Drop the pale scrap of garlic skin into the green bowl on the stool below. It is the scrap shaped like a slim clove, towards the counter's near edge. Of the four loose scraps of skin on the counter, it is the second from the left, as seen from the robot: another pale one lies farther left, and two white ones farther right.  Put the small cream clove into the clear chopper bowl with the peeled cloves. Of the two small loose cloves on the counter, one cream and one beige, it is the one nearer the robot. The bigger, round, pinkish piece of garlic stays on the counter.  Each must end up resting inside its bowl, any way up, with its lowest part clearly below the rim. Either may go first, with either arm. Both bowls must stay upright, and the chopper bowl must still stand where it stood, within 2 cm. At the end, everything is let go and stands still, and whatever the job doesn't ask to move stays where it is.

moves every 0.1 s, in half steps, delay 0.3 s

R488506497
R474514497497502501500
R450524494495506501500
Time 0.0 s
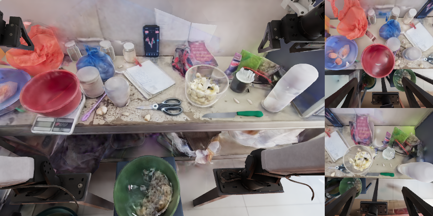C555 R584565349497588547600500506092 L408564339499587549600500503092

R438526492497510501500
R432526491497516501495
R435524488499522502495
R438520492499526502492
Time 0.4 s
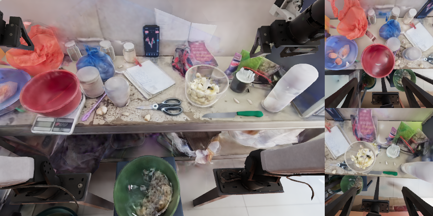C555 R576571348495591540600501510092 L408564339499587549600500503092

R438524492499528502494
R438526492497530501491
R438532495495530501493
R436536498492532502491
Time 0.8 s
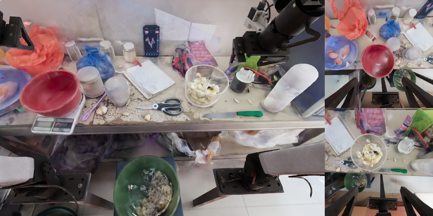C555 R563577345497593535600501506083 L408564339499587549600500503092

R436542500490532501494
R434544499487530502491
R433542496487530502494
R434542494487530502491
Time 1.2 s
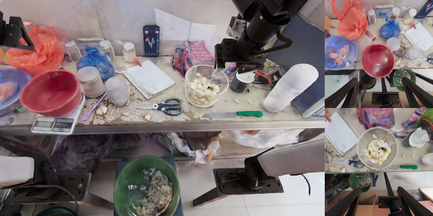C555 R550583343499595530600502498072 L408564339499587549600500503092

R431538495488528500494
R429536496490528501491
R428532498491528504494
R425530498493526505491
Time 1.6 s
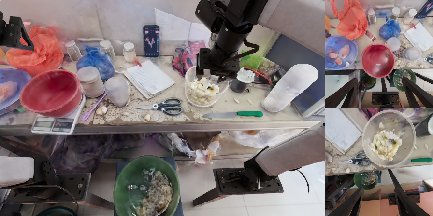C555 R538591340502598521599500489060 L408564339499587549600500503092

R423528497492526507493
R418532494489524507491
R417536492487524506494
R418540490487522506495
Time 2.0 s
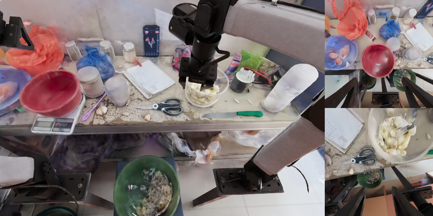C555 R527599339505599514598498480049 L408564339499587549600500503092

R420542486484522507500
R422544487486520508500
R422546487487520506500
R423550486487518506500
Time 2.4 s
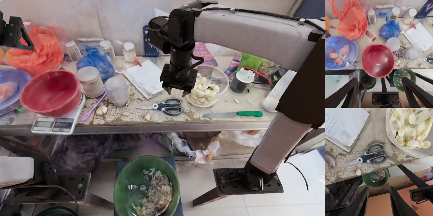C555 R515607338505600508596498473042 L408564339499587549600500503092

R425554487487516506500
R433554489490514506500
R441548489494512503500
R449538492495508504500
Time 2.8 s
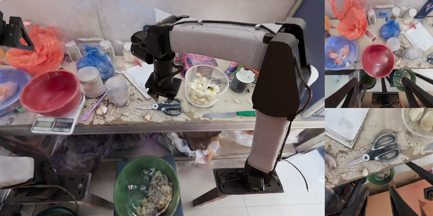C555 R505615337504600503595497468042 L408564339499587549600500503092

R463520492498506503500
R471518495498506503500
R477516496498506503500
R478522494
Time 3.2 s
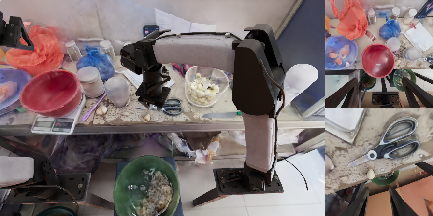C555 R497624336503600500594497465042 L408564339499587549600500503092

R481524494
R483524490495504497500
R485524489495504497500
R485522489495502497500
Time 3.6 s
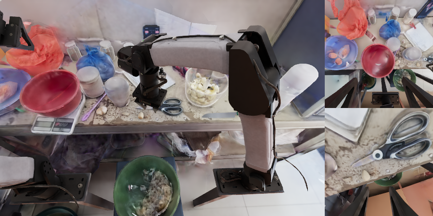C555 R494626336501600502593500464042 L408564339499587549600500503092

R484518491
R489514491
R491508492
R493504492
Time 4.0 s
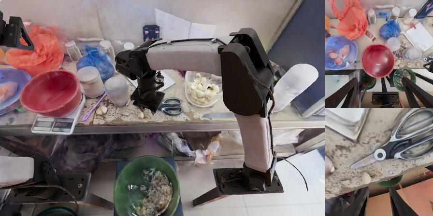C555 R493629336501600501593499464042 L408564339499587549600500503092

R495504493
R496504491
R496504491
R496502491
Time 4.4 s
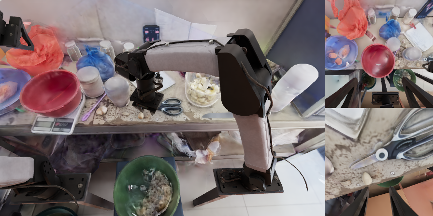C555 R492630336501600501593499464042 L408564339499587549600500503092

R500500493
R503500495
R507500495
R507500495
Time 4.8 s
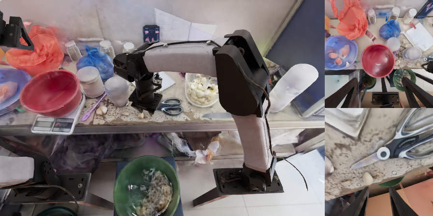C555 R491630335501600501593500463042 L408564339499587549600500503092

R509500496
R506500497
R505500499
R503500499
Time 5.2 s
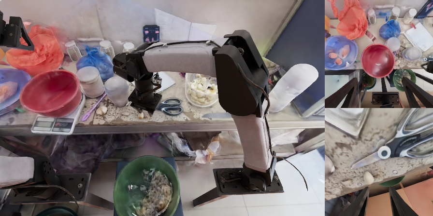C555 R491630335501600500593499463042 L408564339499587549600500503092

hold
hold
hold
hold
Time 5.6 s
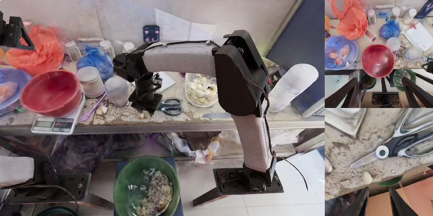C555 R492630335502600499593498463042 L408564339499587549600500503092

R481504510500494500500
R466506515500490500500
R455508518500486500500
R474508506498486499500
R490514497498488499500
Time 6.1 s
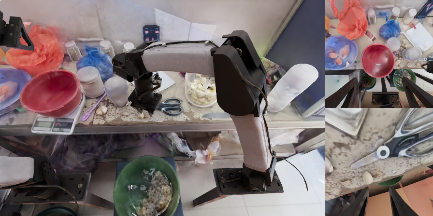C555 R489630337502600500593498463042 L408564339499587549600500503092

R502518492498492499500
R503522495498492499500
R503528495498494499500
R502532497500494500500
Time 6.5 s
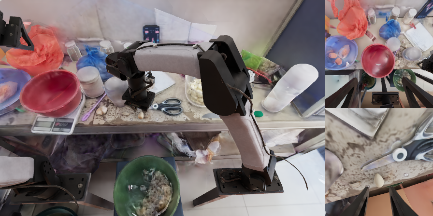C555 R485632338501600500594499466042 L408564339499587549600500503092

R499534497
R496530500502494501500
R492528502502494504500
R491530504502494504500
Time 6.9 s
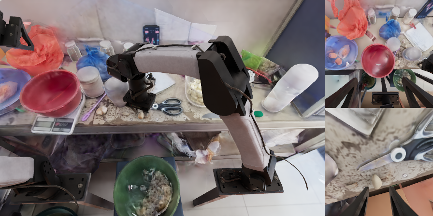C555 R487634337503600498594496466042 L408564339499587549600500503092

R492526502502494504500
R492522502502494504500
R494518503502494504500
R494516503502494504500
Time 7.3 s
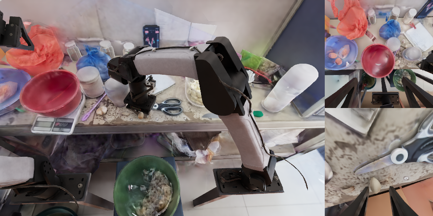C555 R486636337504600498594496466042 L408564339499587549600500503092

R495516501502494504500
R495516501502494504500
R495512501
R492504502
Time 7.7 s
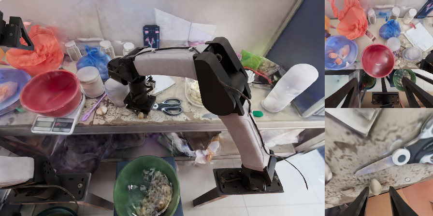C555 R486637337503600498594496467042 L408564339499587549600500503092

R495500501
hold
hold
hold
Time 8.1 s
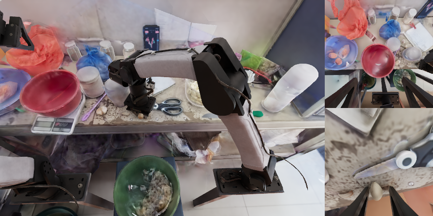C555 R486639337502600499595498468042 L408564339499587549600500503092

R501498498500500500469 L510508499498506503500
R501498498500500500469 L522518499496512507500
R504498498499500497485 L537532496495526513500
R504498498499502497491 L546538492494534519500
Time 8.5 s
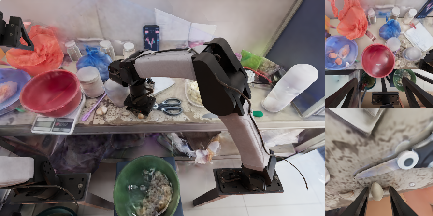C555 R485639338501600499595499469027 L408564339499587549600500503092

R504498498499502497491 L545532489496540523494
R504498498499502497491 L542528492498542527494
R504498498 L535526495498542527491
R504498498 L534528494497544529494
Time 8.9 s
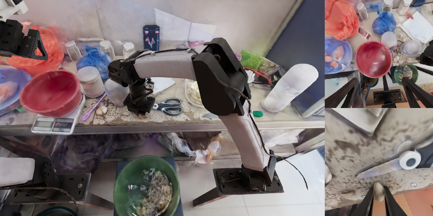C555 R485639338501600500595499469021 L417571338502591542599504486090

R510480499 L530526496496544528492
R515460502 L529524494496544528494
R533438507499498497490 L525522493497542526492
R546418517 L522522494496538523495
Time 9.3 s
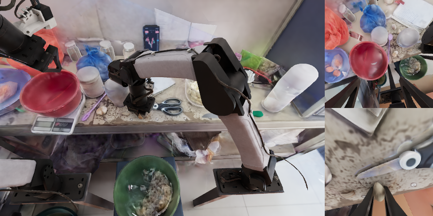C555 R485639338501600499595499469021 L425577337501592538592514463079

R547408522504496505490 L516520496497532521500
R558396531508486507490 L515520497497532521495
R571400534509476508490 L518522497494534522495
R570420526507474504490 L515522497495530520500
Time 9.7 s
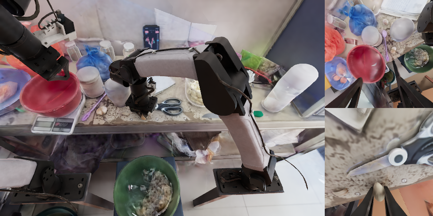C555 R490635337505600497595494470021 L430581337500593536581521445072

R574428524508466502490 L517526498493534521495
R576430525509460501490 L520532498491538525495
R559442518509466501490 L514526499491528520500
R560436523511464502490 L514528499493532521495
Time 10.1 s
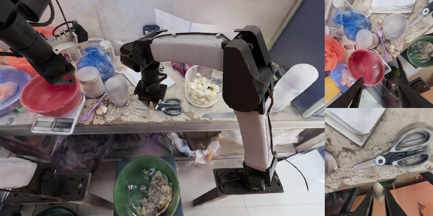C555 R498624341501600499598499480021 L434583336498594535569526432065

R564434525513460501490 L517530498492534523495
R576432528513456501490 L523536497490542526492
R583426529513454501490 L527538497489546528495
R584430530515452502490 L524538498489546528493
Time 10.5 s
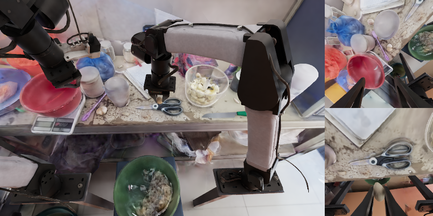C555 R505618343500600500600500498021 L438587336496595532554529421059

R584438527514450499490 L523538497489546528495
R587450525514450499490 L523538497490546529492
R586456527514450499490 L523540497489546531495
R589462526513452501490 L522540499489546531493
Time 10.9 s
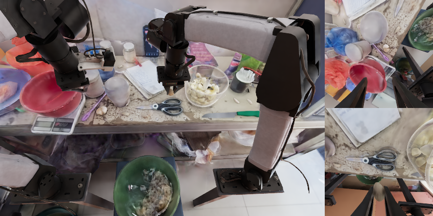C555 R516610347497600504598502518021 L444592336493596528531529409050

R585466528515454502490 L521542500488546530495
R584472527514456504490 L519544499488546530492
R579474527514458504490 L520544498488548530494
R574476531515464506490 L523546497489548531494
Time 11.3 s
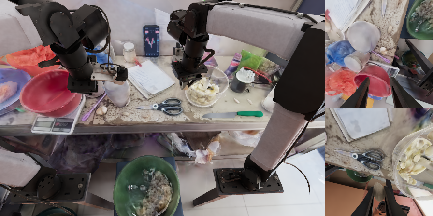C555 R529607350497600505592501538021 L450598336488596526505527404041

R572476532515470506490 L522546499489548531500
R569482533514478508490 L522550499488548532500
R565486535516484509490 L521552500488548532500
R555504532516488509490 L522556501487548531500
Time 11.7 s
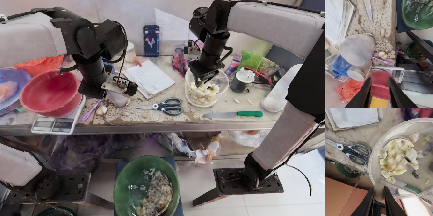C555 R543606353498600505586499552021 L456604336483595525480522405033

R546518533516492509490 L521558503487548531500
R526530531517492510490 L520560505489542528500
R510530531519494511490 L518558506491536527500
R500526532519496511490 L511552504492530523500
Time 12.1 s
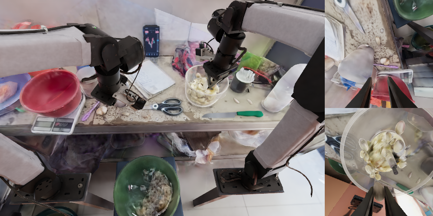C555 R554610354498600502583500555021 L462612337478594525456514411033

R494506534522498510490 L502536501494520518500
R495502536522498510490 L496530500496512514500
R497502533520500509490 L494528499497508512500
R497504529518500508490 L494532499495506513500
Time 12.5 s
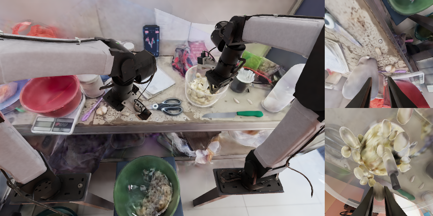C555 R556618354497600502582501557021 L467620338476593526442508419033

R497502529517500510490 L493532496495504513500
R497502526516500509490 L491528495495504513500
R499502522514500508490 L491526495496504511500
R499504518512500507490 L490526494496502511500
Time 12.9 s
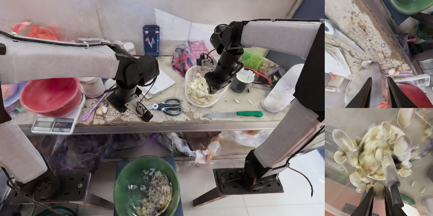C555 R556621356497600505582500558021 L469623340476593527441508420033

R499504518509500508490 L490526494495502513500
R498500515509502508490 L487522490495502513500
R499496513508502507490 L485516489496502511500
R499496513508502507490 L484510491496502511500
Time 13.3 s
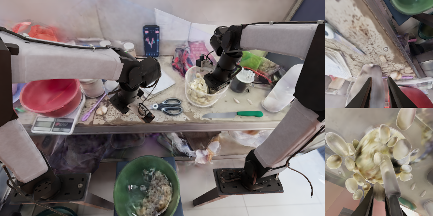C555 R556622357496600507582499558021 L470626340476593528440508420033

R499494513508502507490 L481510489496502511500
R499494513508502507490 L481508489496502511500
R499494513508502507490 L481508489495500513500
R497494512508500507490 L483506490494500510500
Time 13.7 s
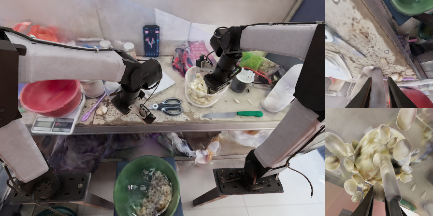C555 R556623357496600507582499558021 L471627341476593528440508420033

R497492512507500504490 L485506489495500509500
R498492508507500504490 L487502490496500507500
R499490506505500503490 L489500491494500506500
R499490506 L491500492495500504500
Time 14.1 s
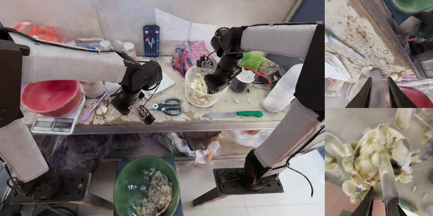C555 R556623357494600507582500557021 L470628340474592528440507420033

R500490504 L496500495
R500494504
R500496504
R501498503
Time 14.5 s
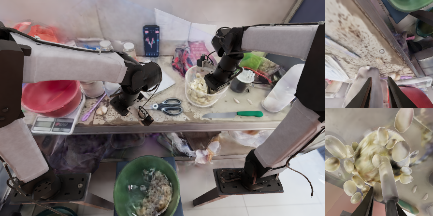C555 R556623357493599509582501557021 L468628339471592526440503420033

hold
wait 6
R501498503501500498514 L504512505
R501498503501500498511 L503524506
R501498503501500498507 L503534506502502497500
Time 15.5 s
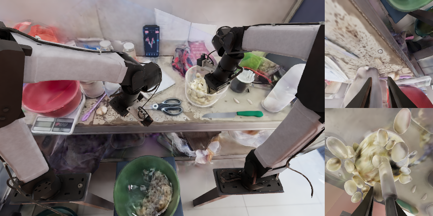C555 R556623358493599509582501557021 L468628339471592525440503420033

L507538508503502495500
R500478500 L504540505503502495500
R500458500 L506538506
R501430503 L504532505
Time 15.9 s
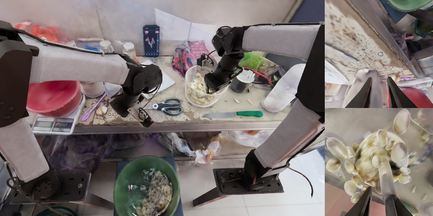C555 R556623358493599510582500557032 L468631339470592525439502421033

R503420490 L504524505503500495500
R505424480492500498500 L502520504
R506450469489500496500 L502518501
R507462467484500495500 L502518501
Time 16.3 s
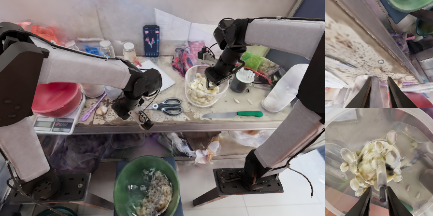C555 R555613362491598516582498557032 L469634340471592526438502421033

R507470467484500495500 L500516500
R506470473486500496500 L500514500
R505478475486500496500 L498514499
R505486475486500496500 L498514499
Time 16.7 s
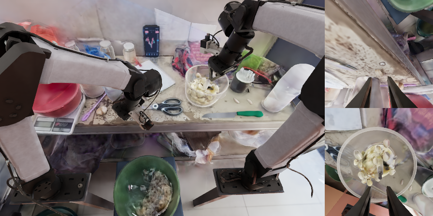C555 R555604362491598516582498557032 L469635340471592526438503421033

R504490477487500495500 L500510500
R503494479487500495500 L503506502
R502494480489500496500 L503504502
R503494483489500496500
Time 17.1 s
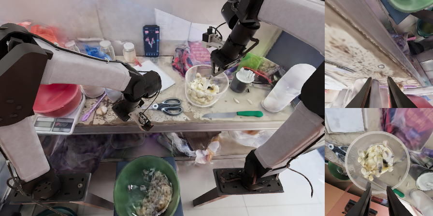C555 R555599361492598516582498557032 L469636339471592526438503421033

R505498484489500496500
R505504484489500496500
R503510483487500495500
R502512485486500496500
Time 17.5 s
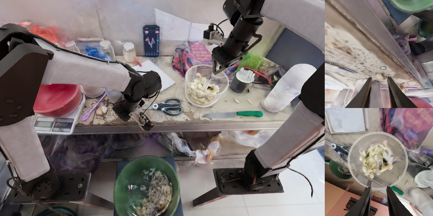C555 R555596361491598516582498557032 L469637340472592527438505421033

R502512485489500496500
R503514488489500496500
R502516489489500496500
R502514492490500497500
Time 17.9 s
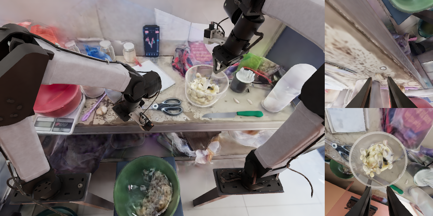C555 R556595360492598515582498557032 L469637340472592527438504421033

R502512497494500499500
R500506500
hold
hold
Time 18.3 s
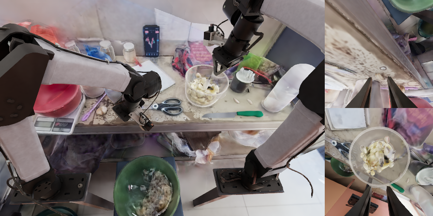C555 R556597359493599511582500557032 L469637340472592527438504421033

L498504499495496504500
L497506498492494507500
L498504499492494507500
L498502499495496504500
L498502499497496501474
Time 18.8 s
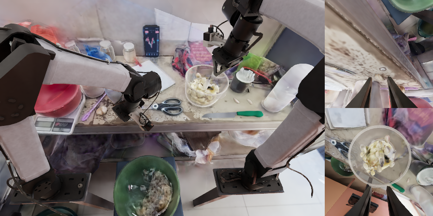C555 R556597359493599510582500557032 L469637340471592526438502421033

L498502499497496501474
L500502500498496499488
L502500501498496499489
L502500501498496499489
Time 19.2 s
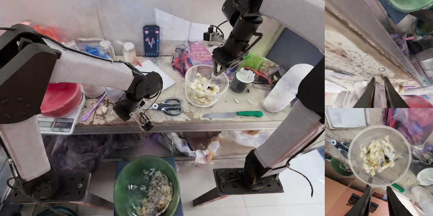C555 R556597359493599510582500557032 L469638340469592524438500421019

L504480493
L508460486
L516442461
L526426439
L533434418
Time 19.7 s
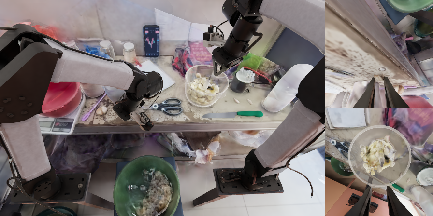C555 R556597359493599510582500557032 L468637339468592522440499420019

L536444413502500492490
L534460413500496488490
L526476411497494489490
L522486406494494490490
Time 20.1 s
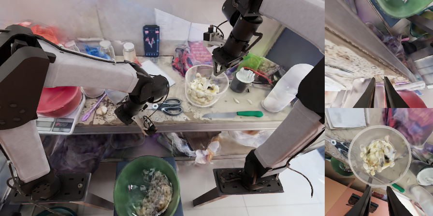C555 R556597359493599510582500557032 L474632330468592521439497421019

L523488405494494487490
L523492407493494484490
L524494410494494483490
L527504414492494482490
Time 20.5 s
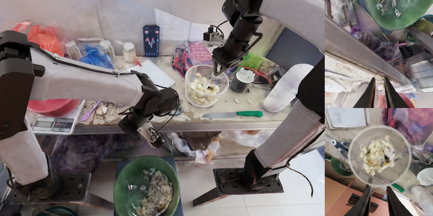C555 R556597359493599510582500557032 L479633317472594518440497420019

L533512418493494480490
L538524425493494475490
L543534430494494474490
L540546438493494473490
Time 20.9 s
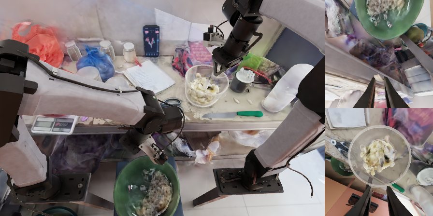C555 R556597359493599510582500557032 L481635305474596513442495419019

L541554445493494473490
L540564454493494473490
L538574457493496475490
L539578465493498475490
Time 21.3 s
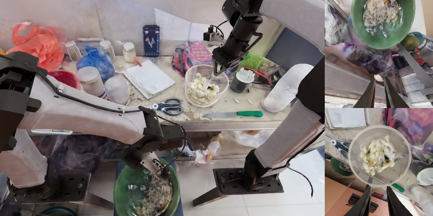C555 R556597359493599510582500557032 L484643294481598508444496417019

L540580470492498474490
L539580476493498473490
L540580479494500474490
L540580482496500475490
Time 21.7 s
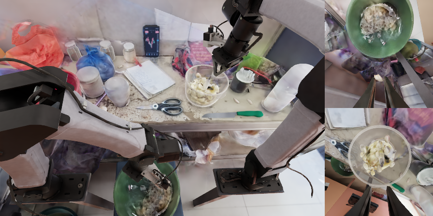C555 R556597359493599510582500557032 L485657288486599503446495416019

L542580483498502476490
L541578484499502478490
L539578483499504481490
L539578483501504482490
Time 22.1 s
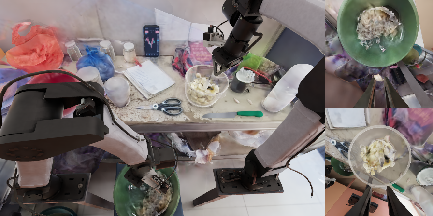C555 R556597359493599510582500557032 L485669286489599500448494415019

L539576483501504482490
L545574486501504482490
L553574489502502480490
L554568490502502480490
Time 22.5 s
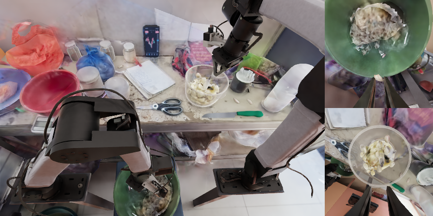C555 R556597359493599510582500557032 L484686284490599499448493415019

L548558488501504482490
L544546488501504482490
L543526490500504484490
L540520491502504485490
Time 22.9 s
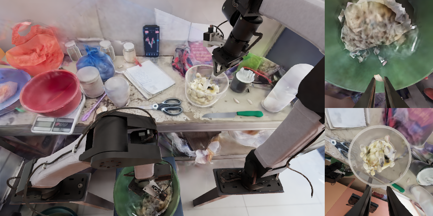C555 R556597359493599510582500557031 L486699283491600499448494415019

L537516491501504487490
L534518489500504488490
L527518490501504491490
L527514490501504491490
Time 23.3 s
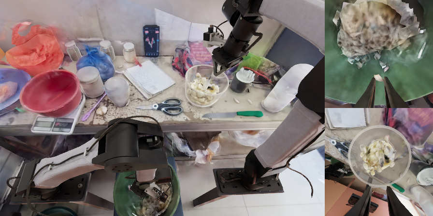C555 R556597359493599510582500557031 L488704283494600499448496415018

L527512490501504491490
L527512490502504489490
L527512490502504489490
L526506492501504491490
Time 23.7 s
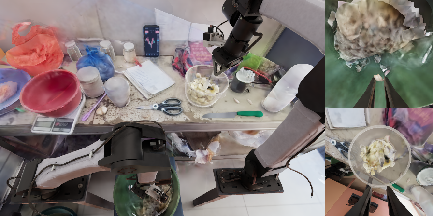C555 R556597359493599510582500557031 L488708282494600499448496415018

L527500493501504491490
L527496493501504491490
L525496493501504491490
L523496492501504491490
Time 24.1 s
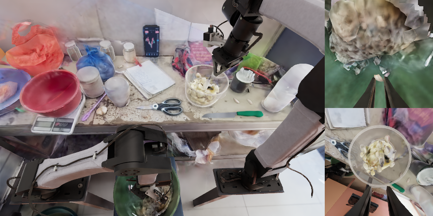C555 R556597359493599510582500557031 L488710282494600499448496415018

L523496492501504491490
L519496495500504493490
L514496496
L510496499
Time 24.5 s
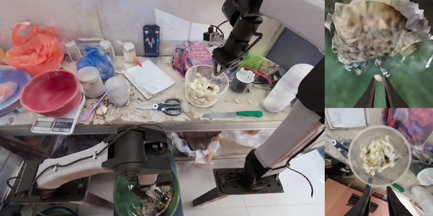C555 R556597359493599510582500557031 L489710282496600499447497415018

L507496500
L507496500
L504496500
L504496500
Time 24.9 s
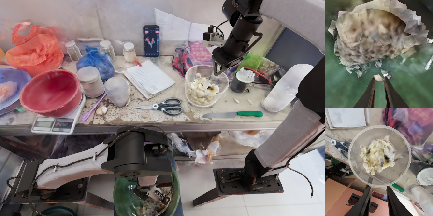C555 R556597359493599510582500557031 L490710281497600499447498415018

L504496500
L504496500
L500500500
hold
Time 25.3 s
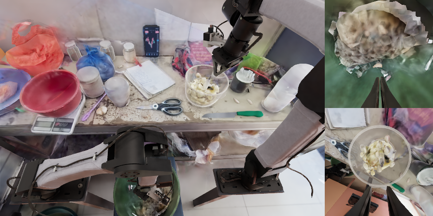C555 R556597359493599510582500557031 L491710281497600499447498415004

hold
hold
hold
hold
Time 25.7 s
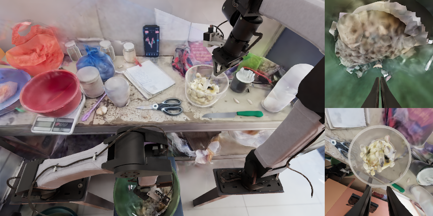C555 R556597359493599510582500557031 L491710281498600499447498415004

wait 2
L496480500499500502510
L496460500499500502510
L502420501500500500516
L506386501500500500511
L502374501501500503505
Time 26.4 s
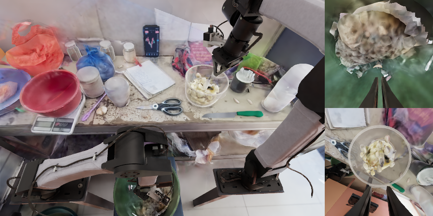C555 R556597359493599510582500557031 L491709281498600499447498415013

L494376499499500506500
L479422497498500511500
L465466496498500515500
L461496496497500517500
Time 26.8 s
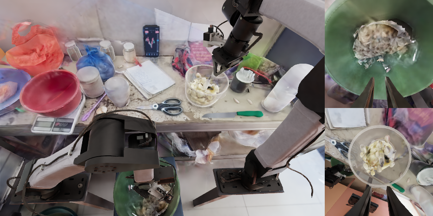C555 R556597359493599510582500557031 L495689282505600500447502415024

L461502496497500517500
L471502497499500513500
L476502498498500511500
L482502499499500509500
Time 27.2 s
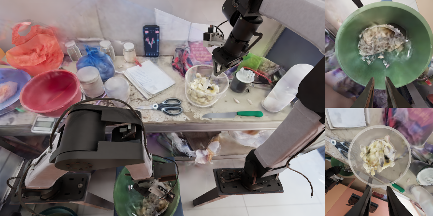C555 R556597359493599510582500557031 L494685281502600499447501415024

L488500500
L493500500
hold
hold
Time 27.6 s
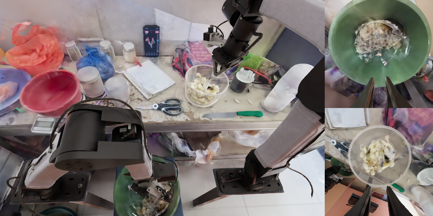C555 R556597359493599510582500557031 L491685281498600499447498415024

L503500502
L504500500
L504502500
L504500500
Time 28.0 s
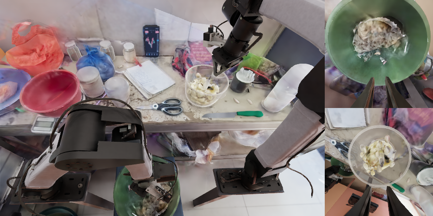C555 R556597359493599510582500557031 L491685281497600499447497415024

L503500502
L503500502
L504500500
L504500500
L504500500
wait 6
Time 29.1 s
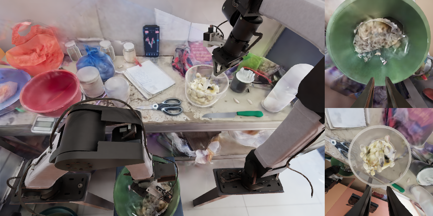C555 R556597359493599510582500557031 L491685281497600499447498415024

hold
hold
hold
hold
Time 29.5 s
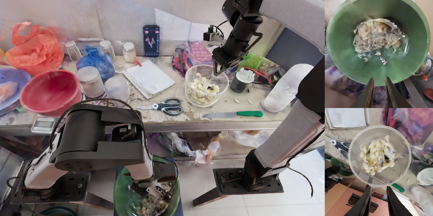C555 R556597359493599510582500557031 L491685281497600499447498415024

done
